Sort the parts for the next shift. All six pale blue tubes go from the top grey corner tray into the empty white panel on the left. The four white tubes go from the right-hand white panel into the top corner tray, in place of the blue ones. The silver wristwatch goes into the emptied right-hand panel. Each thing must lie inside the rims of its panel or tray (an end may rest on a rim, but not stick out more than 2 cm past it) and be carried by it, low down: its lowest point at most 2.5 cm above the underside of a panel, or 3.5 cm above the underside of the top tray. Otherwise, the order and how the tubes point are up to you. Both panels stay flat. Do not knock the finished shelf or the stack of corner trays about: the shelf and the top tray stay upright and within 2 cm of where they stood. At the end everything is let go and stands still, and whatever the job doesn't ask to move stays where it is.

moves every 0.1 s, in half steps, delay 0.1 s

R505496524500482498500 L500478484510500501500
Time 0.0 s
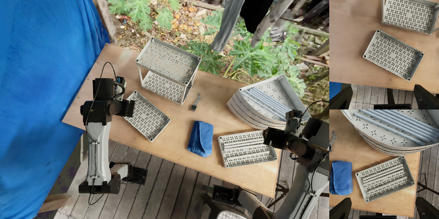C570 R611687288510590543598498481092 L454687319510590543598499478092

R508492547500466498500 L500454468520500499500
R515488581503442496500 L499430448532500500500
R519486598507424493500 L499416434540500501500
R523492616517406492500 L500420427540500501500
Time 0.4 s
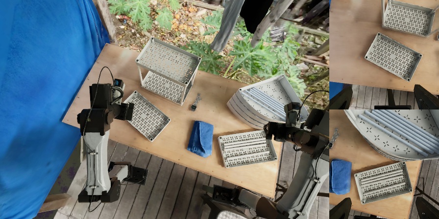C570 R614687297504591542600497496092 L454681314510585552598502478092

R527498626523392491500 L501430429536500499500
R529512627533386488500 L500446439530500500500
R531520627543384486500 L499456450524500499500
R531540611545394490500 L500476470514500500500
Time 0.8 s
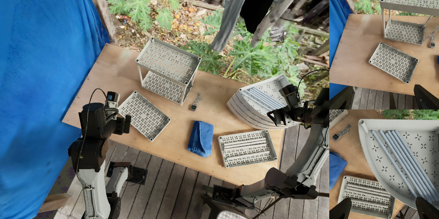C570 R621691317485588545590494542092 L454669303510572569598506479092

R531556601546404494500 L500488486506500499500
R522572572529432502500 L499494494
R513578551515454508500
R504562532508474511500
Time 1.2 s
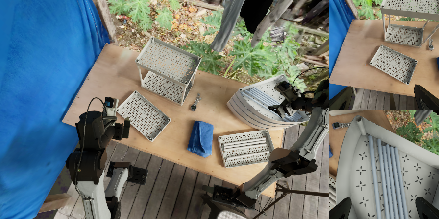C570 R627705332466582546566486574092 L454667299510568572598507479092

R503548522503484510500
R502520512505492507500
R501504508507494505500
R501492504509496505500 L500496498
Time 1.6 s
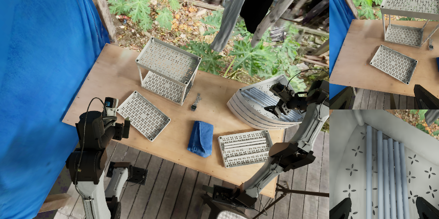C570 R627714335460582541561490579092 L454667299510568572598507479092

R501492504506496503500
R501492504506498503500 L500496500
R501494506506498503500 L502496500
R501496504506498503500 L502496500
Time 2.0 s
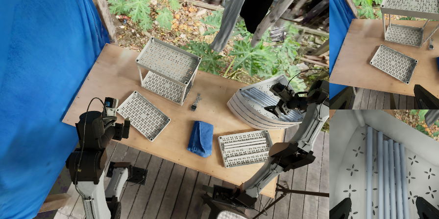C570 R627714335459581542561490579092 L454667299510569572598507479092

R500496502505498505500 L502496500
R500496502505498505500 L502496500
R500494502504498503500 L502496500
R501494504506498503500 L502496500
R501494504506498503500 L500496500
R500496502504498503500 L500496500
R500496502505498505500 L500496500
R500496502505498505500 L502496500
R500494502504498503500 L502496500
R503508506503498504500 L500496500
R505522509501500504500 L500496500
R505532509497500504500 L502496500
R505540507493500507500 L500496500
R505544505493500509500 L500496500
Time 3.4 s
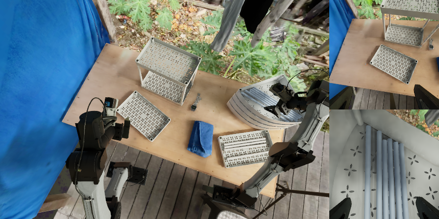C570 R627715335459581541561491579092 L454667299510569572598507480092

R505540507495500507500 L500496500
R503532504495500507500 L502496500
R503534504495500507500 L502496500
R503532504495500507500 L500496500
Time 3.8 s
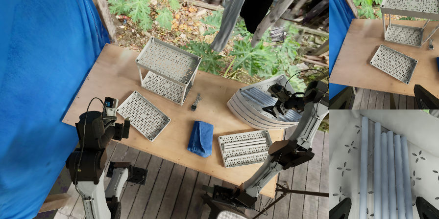C570 R628720336457582539561495579092 L454667299510569572598507480092

R503530504495500507500 L500496500
R503530504495500507460 L500496500
R503532504495500507460 L502496500
R502532502495500505466 L502496500
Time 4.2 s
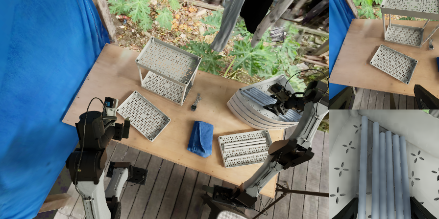C570 R628720336457581539561494579063 L454667299510569572598507480092

R504532501493500505482 L500496500
R502528498493500505483 L500496500
R502522500496500503483 L500496500
R502520500496500503484 L502496500
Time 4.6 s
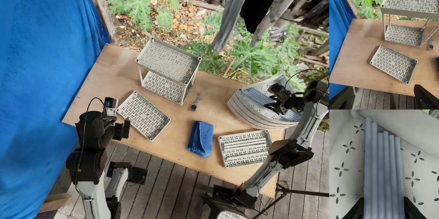C570 R628720337457581539561494579054 L454667299510569572598507480092

R499518496 L502496500
R499500496498500500490 L500496500
R499482494504500497490 L500496500
R497452492511500494490 L500496500
R494424485515500490490 L500496500
R489386479524500485490 L502496500
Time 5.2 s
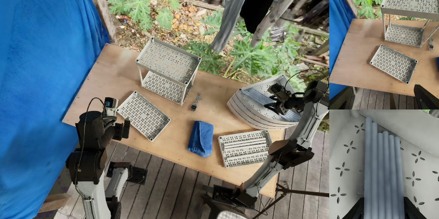C570 R628720336457581539561494579054 L454667299510569572598507480092

R484354474532500482490 L502496500
R478348471534500481490 L500496500
R478360471532500484490 L500496500
R485418482519498491490 L500496500
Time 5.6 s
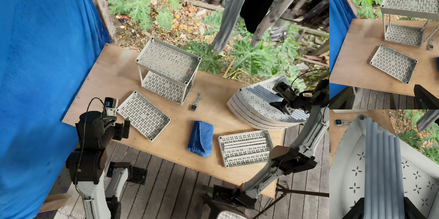C570 R626702333464579549559479578054 L454667299510569572598507480092

R493468493508498499490 L502496500
R498488498 L502496500
R498488500 L500496500
R498488502 L500496500
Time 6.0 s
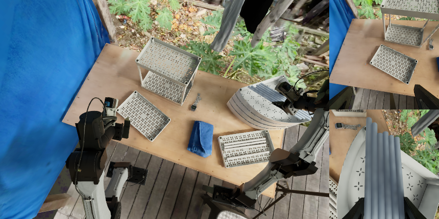C570 R625697332466578552559474577054 L454667299510569572598507480092

R500488502 L500496500
R500488502 L502496500
R500488502 L502496500
R500490502 L500496500
R500492502 L500496500
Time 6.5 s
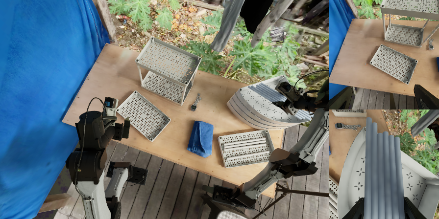C570 R625696332466578552559474577053 L454667299510569572598507480092

R500492502 L500496500
R498492502 L502496500
R498492502 L502496500
R501492504 L500496500
R500494502 L500496500
R500494502 L500496500
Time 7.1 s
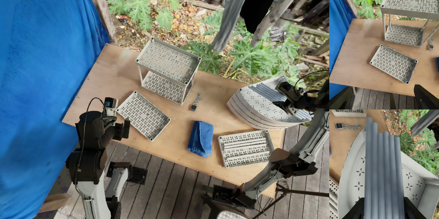C570 R625696332467578553559474576053 L454667299510569572598507480092

R498494502 L500496500
R498496500 L502496500
R498496500 L502496500
R498496500 L500496500
R498496500 L500496500
R498496500 L502496500
R498496500 L502496500
R498496500 L500496500
R470490504 L500496500
R442486506500498500490 L500496500
R403474499498498498490 L500496500
R370452493 L502496500
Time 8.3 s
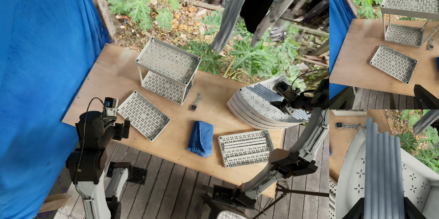C570 R622700333466580550559477577053 L454667299510569572598507480092

R348440478505498495490 L502496500
R340446463 L500496500
R337464445 L500496500
R340480434500506502490 L500496500
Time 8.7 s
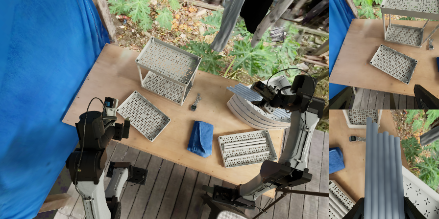C570 R597695331466580549554474580053 L454667299510569572598507480092

R350494417501508504490 L502496500
R359502408501510506490 L502496500
R361512409501510510490 L500496500
R360518420502508512490 L500496500
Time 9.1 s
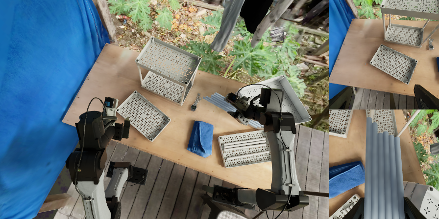C570 R569696318465580549552473581053 L454667299510569572598507480092

R355520459496504517490 L500496500
R350518496490502517490 L500496500
R352516538488502516490 L502496500
R351520564488500514490 L502496500
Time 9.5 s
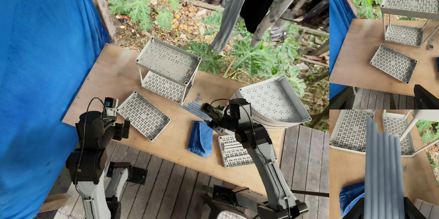C570 R546698312458577549551475582053 L454667299510569572598507480092

R354512584494502513490 L500496500
R356506586500500512490 L500496500
R353514580502500512490 L502496500
R350526572502498512490 L502496500
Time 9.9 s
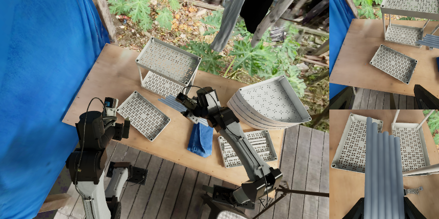C570 R518707325453578541549485586053 L454667299510569572598507480092

R348540556499498510490 L500496500
R346550544499498510490 L500496500
R347558530499498510490 L500496500
R348564522500496512490 L500496500
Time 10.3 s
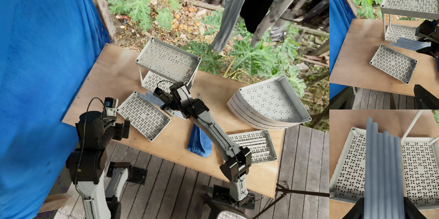C570 R493718334449578538547488587053 L454667299510569572598507480092

R356572509499496510490 L500496500
R365580500497498510490 L502496500
R398588493495500505490 L502496500
R429594493492500499490 L500496500
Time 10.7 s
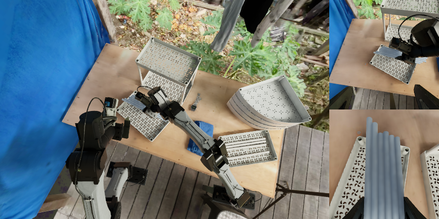C570 R470734335446577533544493589053 L454667299510569572598507480092

R461584497494502497490 L500496500
R482574500493502495490 L500496500
R490552499 L502496500
R490540499498500498490 L502496500
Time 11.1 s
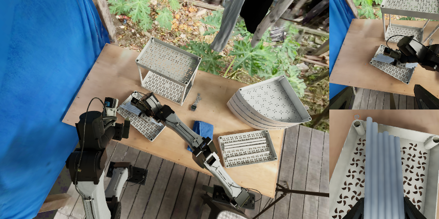C570 R465750333449581529545496589053 L454667299510569572598507480092

R490532497 L500496500
R493538493 L500496500
R493538493496498497514 L500496500
R493540493496498497511 L502496500
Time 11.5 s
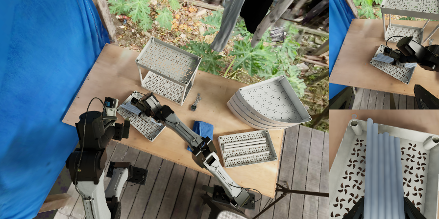C570 R465751334449581530545496589055 L454667299510569572598507480092

R493530493498498498507 L502496500
R491504495 L500496500
R491496495 L500496500
R491496495 L500496500
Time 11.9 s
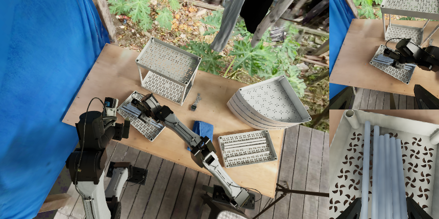C570 R465755334450582528545497589064 L454667299510569572598507480092

R491496495 L502496500
R491496495 L502496500
R492496497 L500496500
R491496495 L500496500
R492496497 L500496500
R492496497 L500496500
R492496497 L502496500
R492496497 L502496500
R492496497 L500496500
R492496497 L500496500
R492496497 L502496500
R492466497508504499500 L502496500
R492434501516508498500 L500496500
R512394502524512495500 L500496500
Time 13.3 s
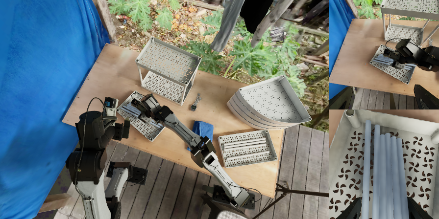C570 R465755333451583528545496589064 L454667299510569572598507480092

R535352507529512494500 L500496500
R592346506527504488509 L500496500
R636362506520496483509 L500496500
R666400492513486478510 L500496500
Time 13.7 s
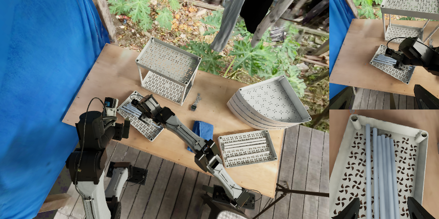C570 R472742331458583536547486587070 L454667299510569572598507480092

R684436488507484475506 L502496500
R683462464503480473509 L502496500
R668466446501476478507 L500496500
R661470432501472480509 L500496500
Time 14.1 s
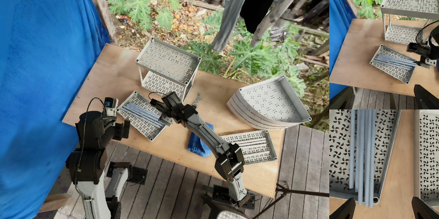C570 R501735327469589533540481589082 L454667299510569572598507480092

R656472431502472484506 L502496500
R662480442504474481505 L502496500
R665488454504474481500 L500496500
R669496466505474479500 L500496500
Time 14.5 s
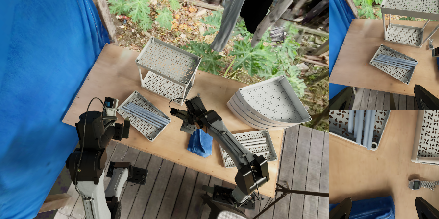C570 R529734317477593528530479593091 L454667299510569572598507480092

R672500471505472477500 L500496500
R669500470505472475500 L500496500
R669500468505470473500 L500496500
R667500454502470471500 L500496500
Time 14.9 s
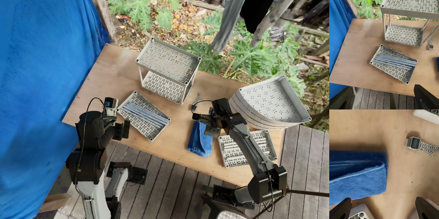C570 R558736312487596526521477595091 L454667299510569572598507480092

R668502444498468470500 L502496500
R662506426496466470500 L502496500
R656508417492466473500 L500496500
R640510401489464475500 L500496500
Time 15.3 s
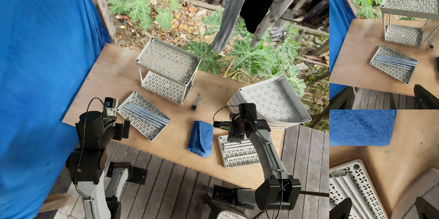C570 R586737304497598522509478597091 L454667299510569572598507480092

R629512394487464478500 L500496500
R597534407489466481500 L502496500
R568556422490468485500 L502496500
R536564449493474491500 L500496500
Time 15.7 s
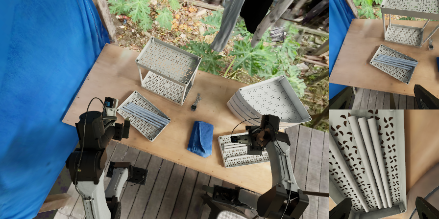C570 R606742288504599514497486599091 L454667299510569572598507480092

R518560469497482494500 L500496500
R508536483500490498500 L500496500
R504520483498494498500 L500496500
R504510487 L502496500
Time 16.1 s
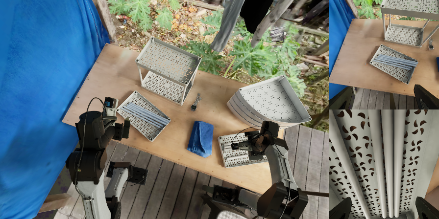C570 R609750284506599514489487599091 L454667299510569572598507480092

R504508487 L502496500
R505508489 L500496500
R505508489 L500496500
R505506489 L502496500
R505506489 L502496500
R505506489 L500496500
R505506489 L500496500
R505506489 L500496500
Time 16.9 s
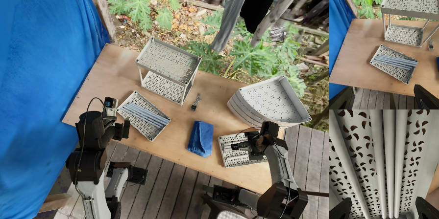C570 R609750284506599514488487598091 L454667299510569572598507480092

R503506492 L500496500
R501502496 L500496500
L500496500
hold
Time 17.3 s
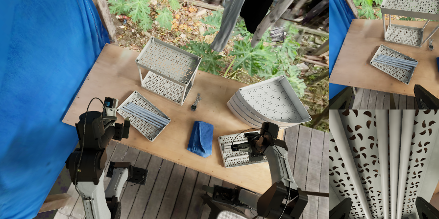C570 R609751283505599513487488598091 L454667299510568572598507480092

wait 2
R498510500498500500500
R496520503494498503500
R496530497489498506500
R493540491483498506500
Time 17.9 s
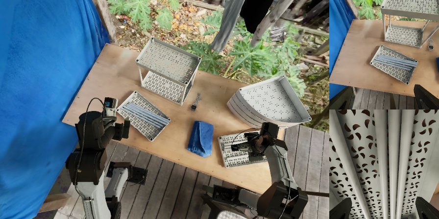C570 R609752283505599512487489599091 L454667299510568572598507480092

R493534491485498506500
R495528493488500504500
R495524495490500503500
R493524493488500504500
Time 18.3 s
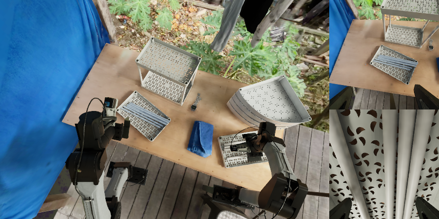C570 R608756282503600506487495599091 L454667299510568572598507480092

R493524491489500506500
R493524491489500506500
R493518495490500503500
R495518495490500503500
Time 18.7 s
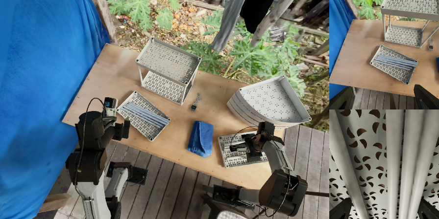C570 R608759281501600503487498599091 L454667299510568572598507480092

R495518495490500503460
R493518495490500503460
R493520491490500503460
R493518491490500503477
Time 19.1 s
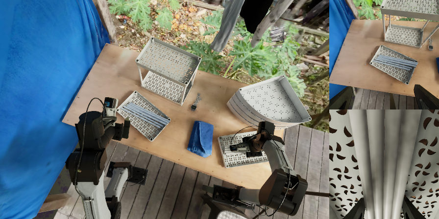C570 R608759281501600503487497599049 L454667299510568572598507480092

R493516491492500503484
R493514491492500503485
R493508493494500503485
R495504495496500501490
R499482504506500497490
R502462512515500494490
R502422512515500494490
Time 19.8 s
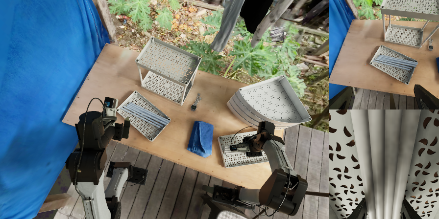C570 R608758282502600504487496599046 L454667299510568572598507480092

R499392508512500496490
R499380504500500500490
R499376508498500500490
R499424506496500503490
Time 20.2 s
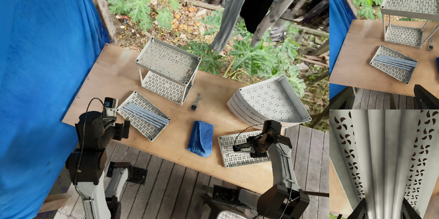C570 R607743279501600502487498599046 L454667299510568572598507480092

R499470508498500500490
R499492504
R499494504
R499494504
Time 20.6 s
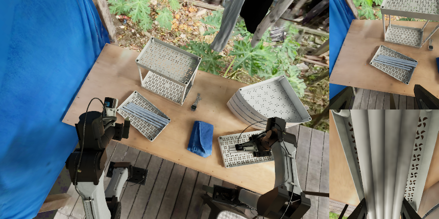C570 R607737279501600501487499599046 L454667299510568572598507480092

R499494504
R499494506
R499494506
R499494504
R499494506
R499494506
R499494504
R499494506
R499494506
R499494504
R503472520502502500490
R508450533506504499490
R517418554514508498490
R522402562516512498490
R525382567520518497490
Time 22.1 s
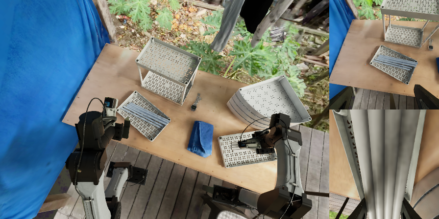C570 R609729283502600504488496599046 L454667299510568572598507480092

R527370569524522499490
R533366582530528498490
R536368592534534500490
R543392613538542499490
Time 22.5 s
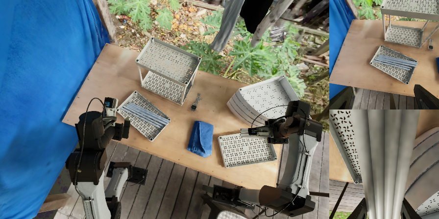C570 R615707295507598517497483598046 L454667299510568572598507480092

R549412629540548501490
R555438638541552505490
R557454642541554507490
R548518617520546512490
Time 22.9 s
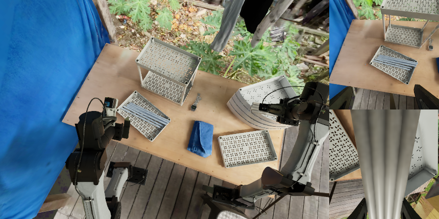C570 R624692316516592537516461591046 L454667299510568572598507480092

R536576590496538517490
R519614552474526520490
R510622527468516518490
R501600510472510514490
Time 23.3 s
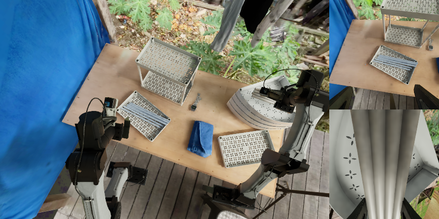C570 R630705330515594530533466588046 L454667299510568572598507480092

R496578503475506511490
R494564499479506509490
R496556503483504508490
R497536504491504505490
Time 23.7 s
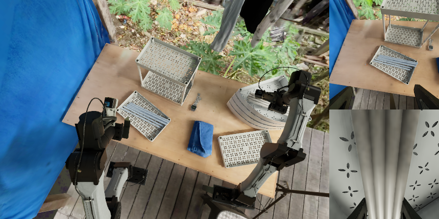C570 R630717329510598517536481591046 L454667299510568572598507480092

R497524504494504503490
R497514504496504503514
R494514503494504503511
R495510505498504502507
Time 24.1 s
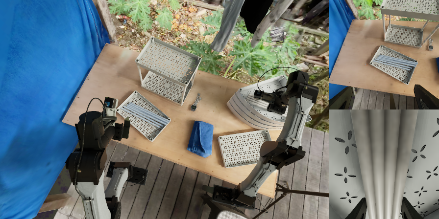C570 R630720329509599514537483591053 L454667299510568572598507480092

R497502506
R494504503
R495502505
R497504504
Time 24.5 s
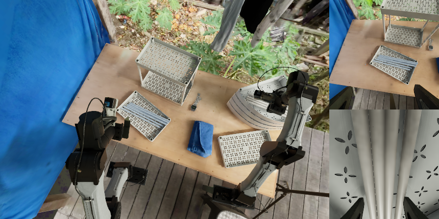C570 R630720329509599514537484591057 L454667299510568572598507480092

R497504504
R497504504
R495504505
R497504504
R497504504
R497504506
R497504504
R497504504
R497504504
R495504505
R494476501506502499500 L522512517496502499491
R494448499514502496500 L545524534490502497491
R490408489523502491500 L575544549484500498483
R489368479533504488500 L590560555478492499487
R510344454536510485511 L610568542482488502481
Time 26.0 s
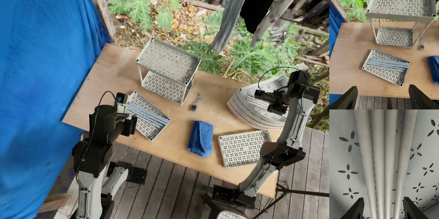C570 R630715329511598518537480591057 L465669304519570569595504469074

R534346437538518485511 L623566528489484506486
R565382425529528488521 L633564511495482505480
R581416423521532491516 L631554499503482504486
R572446434513528494517 L633554501502484502494
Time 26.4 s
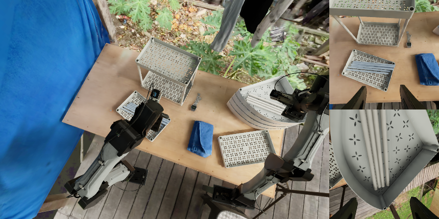C570 R637693319521591534542460581079 L492678308522576561593503463048

R561460442510524497510 L636558506498488502500
R532478468506516499505 L635564529496490503500
R513490488502508502500 L635560545496494501500
R496490499 L620566569496496501500
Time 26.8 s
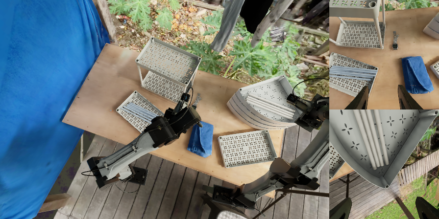C570 R648690311527590533551457574092 L517689310521578558593503463045

R496490503 L612576582496500501500
R497494504 L593588595
R497496504 L575596609496502503500
R497496504 L556606620497502504500
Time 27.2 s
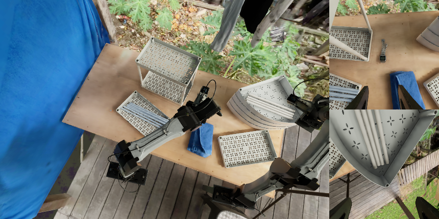C570 R648689311527590533551457574092 L538703323522579557593501463045

R499498504 L546610621497504506500
R497496504 L532622607495504509500
R497496504 L524630594493506511500
R497496504 L512626561490506513500
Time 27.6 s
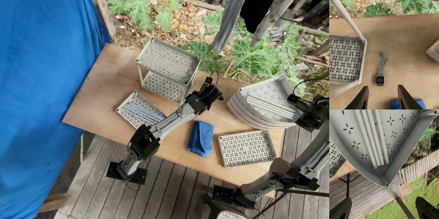C570 R648689311527590533551457574092 L547722343522580556593501463045

R499498504 L503620538488504516500
R499498504 L496596517490504515500
R497498504 L495574511491502511500
R497498504 L493542511495500507500
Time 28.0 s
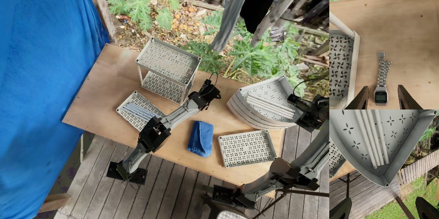C570 R648689311527590533551457574092 L548741348516585549592505461045

R497498504 L493522511
R497498504 L494510513
R497498504 L494508513
R499498504 L491510511
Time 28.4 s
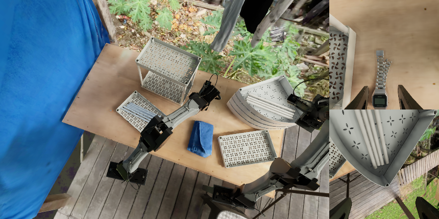C570 R648689311527590533551457574092 L548744348516586548592505460045

R499498504 L491512509
R497498504 L491512509
R497498504 L491512509
R499498504 L491512509
R497498504 L489512510
R497498504 L489512510
R497498504 L491512509
R499498504 L493512507
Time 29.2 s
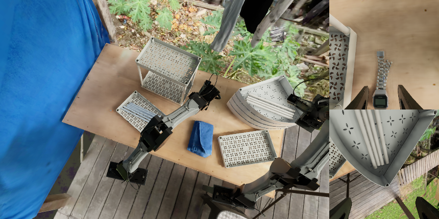C570 R648689311527590533551457574092 L548744348516586548592505460045

R497498504 L493512507
R497498504 L493510507
R497498504 L493510507
R499498504 L493522509499500506500
R497498504 L491534511499502508500
R497498504 L489546510497502508500
R497498504 L487548510497502508500
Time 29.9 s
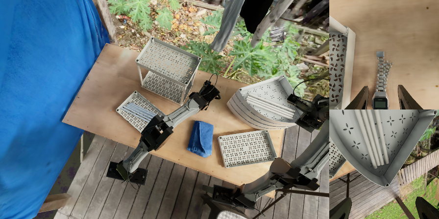C570 R648689311527590533551457574092 L548746349515587548591506460045

R497498504 L485552506495500511500
R497498504 L484556500493500511500
R499498504 L484552498493500511500
R497498504 L484542500495500509500
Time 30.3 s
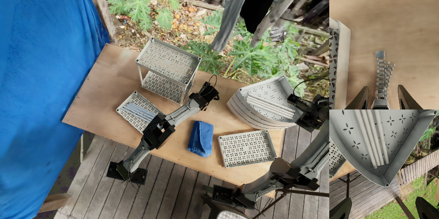C570 R648689311527590533551457574092 L548752349513588546591508459045

R497498504 L486538500495500509500
R499498504 L486538500495500509500
R497498504 L484540500495500509500
R497498504 L484538500495500509500
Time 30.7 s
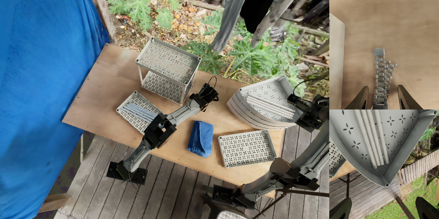C570 R648689311527590533551457574092 L547755349511589544590509458045

R497498504 L486536500495498507471
R499498504 L484536500495498507471
R497498504 L484536500495498509479
R497498504 L482538498495498509486
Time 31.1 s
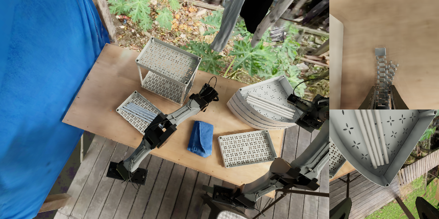C570 R648689311527590533551457574092 L548755349512589544590509458022

R497498504 L484528500497498506486
R497498504 L486520500497498506486
R497498504 L486514502499498504490
R497498504 L486508502
R497498504 L491486505502498500490
R497498504 L493462507506498497490
R497498504 L495422511511498490490
R497498504 L500380514516498484490
R497498504 L500346514521498479490
R497498504 L500330512523498475490
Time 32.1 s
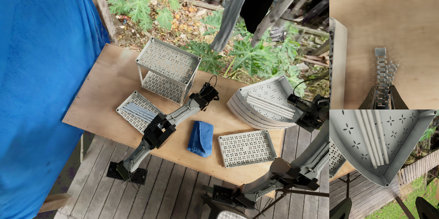C570 R648689311527590533551457574092 L548750350514587547591508458022

R499498504 L495382509516498484490
R499500504 L491444505507498493490
R499502504 L488484504
R499504504 L488490504
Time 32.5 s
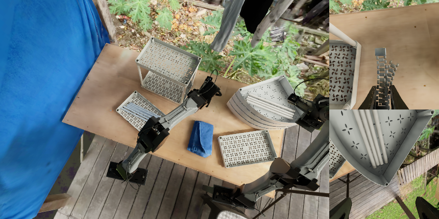C570 R648688311528590534552456573092 L549735351521582553591503459022

R499506504 L488490504
R499508506 L488490504
R499508506 L488490504
R499508504 L488490504
R499508506 L490490503
R499508504 L490490501
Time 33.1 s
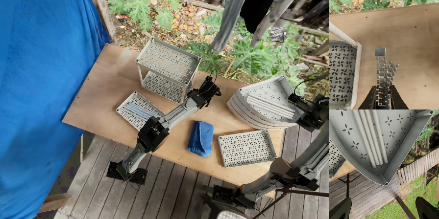C570 R648687311528590534552456573092 L549735351521582553591503459022

R499508504 L494490499
R499508504 L494490499
R499508504 L494490499
R499508504 L494490499
R499508504 L494490499
R499508504 L494490499
R499508504 L494490499
R499508504 L496490499
R499508504 L496490499
R499508504 L496490499
R499506504 L496490499
R498504502 L496490499
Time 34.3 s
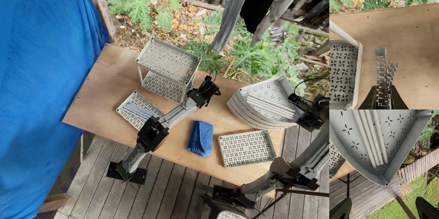C570 R648688311528590534552456573092 L548735351521583552591503459022

L496490499
L498492498
L498494498
L498492498
L498492498
L498492498
L498492498
L498492498
L498494498
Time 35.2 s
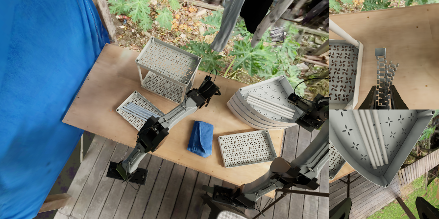C570 R648688311527590534553457573092 L548735351521583552591503459022

L498494500
hold
hold
hold
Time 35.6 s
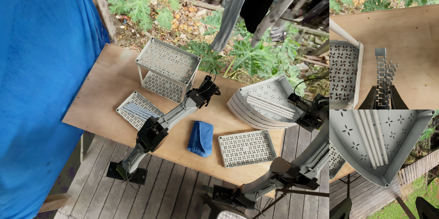C570 R648688311527590534553457573092 L548734351521582553591503459022

L519498479502508502490
L539498461502516502490
L562496435503526504490
L587494412502536502490
L604494387502546502490
L611492376502550502490
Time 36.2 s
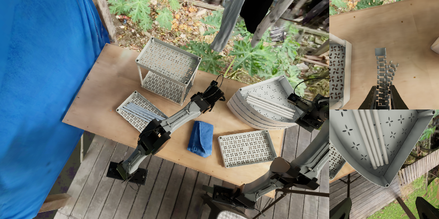C570 R648688311527590534553457573092 L555734343525583550586505449022

L613494366500554502490
L617492362500556500490
L621492359500558500490
L623500359502558500490
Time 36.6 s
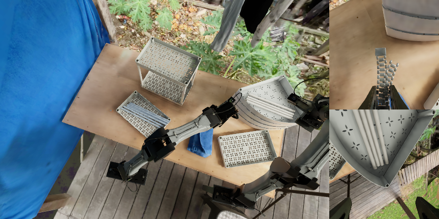C570 R648688311527590534553457573092 L569734325534583544571507430022

L622522357500558502490
L616552354497558508490
L606572353498556512490
L598574354497556510490
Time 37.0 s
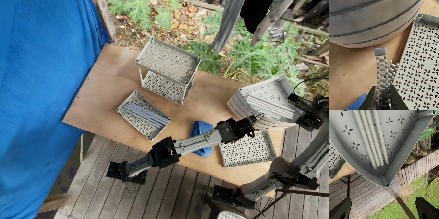C570 R648688311527590534553457573092 L588729301548582532545509411022

L575590379496546513490
L554610402494536517490
L528622438494522519490
L515626460495514521490
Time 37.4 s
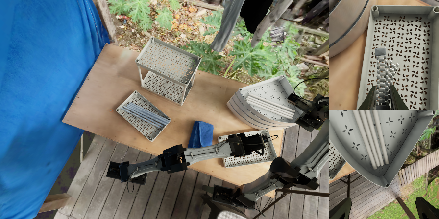C570 R648688311527590534553457573092 L598738285549585521525510404022

L508606471494510517490
L507588473496508513490
L507568473495506509490
L508560473495506507490
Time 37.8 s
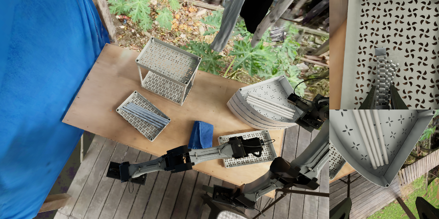C570 R648688311527590534553457573092 L598749284543588519521511403022

L508560473495506507516
L507560473495506507516
L509546475497506504512
L511534474496506503500
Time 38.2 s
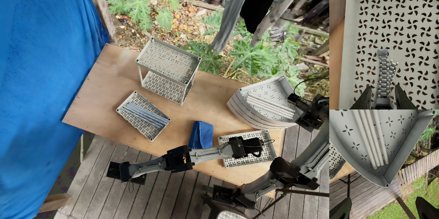C570 R648688311527590534553457573092 L598750284542588519521511403036

L511536474496506503500
L511536474496506503500
L511536474496506503500
L511536474496504503500
L511536474496504503500
L509536477497504504500
L508536481497504504500
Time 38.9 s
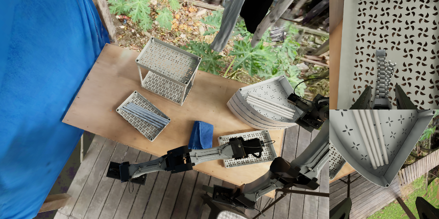C570 R648688311527590534553457573092 L598750283543588519521511403037

L506536481497504504500
L504536481497504504500
L504536481497504504500
L504538481497504504500
L504536481497504504500
L504536481497504504500
L504538481495504505500
L504538481495502505500
L504536481497502504500
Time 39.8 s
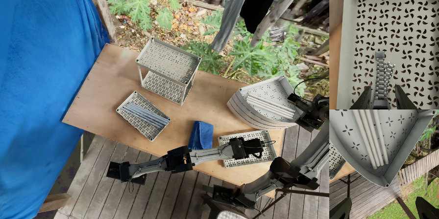C570 R648688311527590534553457573092 L599750283543588519520511403037

L500500500500500500500
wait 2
L501502496
L499476494500500498500
L497452494499500496500
L487416494501500494511
L483376494502500488511
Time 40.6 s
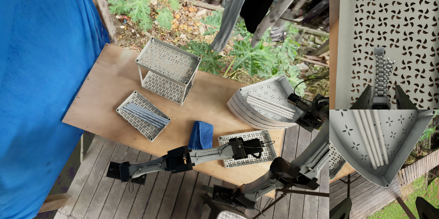C570 R648688311527590534553457573092 L597750282541590518520511403040

L462348489502500486525
L435348484501500490520
L418382478500500498524
L417412479498500502516
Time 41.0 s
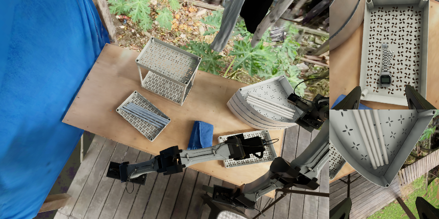C570 R648688311527590534553457573092 L589728281545587519520511403071

L425444480499500504517
L431460481499500506510
L458490485499500506505
L482512488497500506500
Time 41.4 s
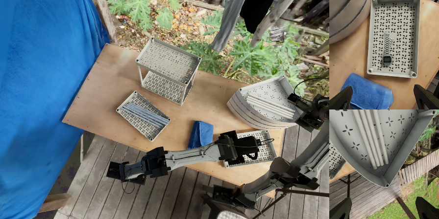C570 R648688311527590534553457573092 L577717279544588519520511403092

L495522493499500506500
L497520492
L497520492
L497520492
L497520492
L497518492
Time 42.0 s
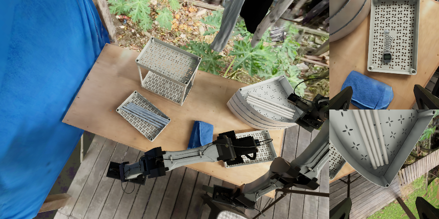C570 R648688311527590534553457573092 L576716279544588519520511403092

L499518492
L499518492
L499516492
L499516492
L499518492
L499516492
L499518492
L499518492
L499516492
L499516492
L499516492
L499516492
L499516492
L499516492
L499516494
L498516498
L498516500
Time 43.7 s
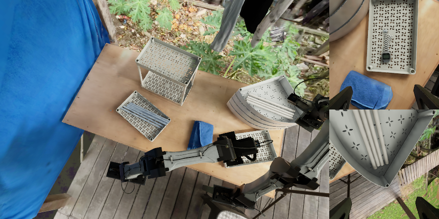C570 R648688311527590534553457573092 L576717278543588518519511403092

L498514500
L500512500
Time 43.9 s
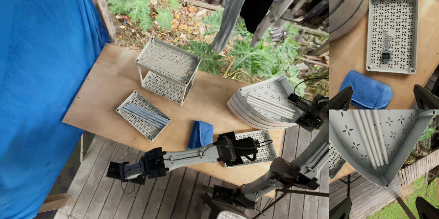C570 R648688311527590534553457573092 L576717278543588518519511403092

done
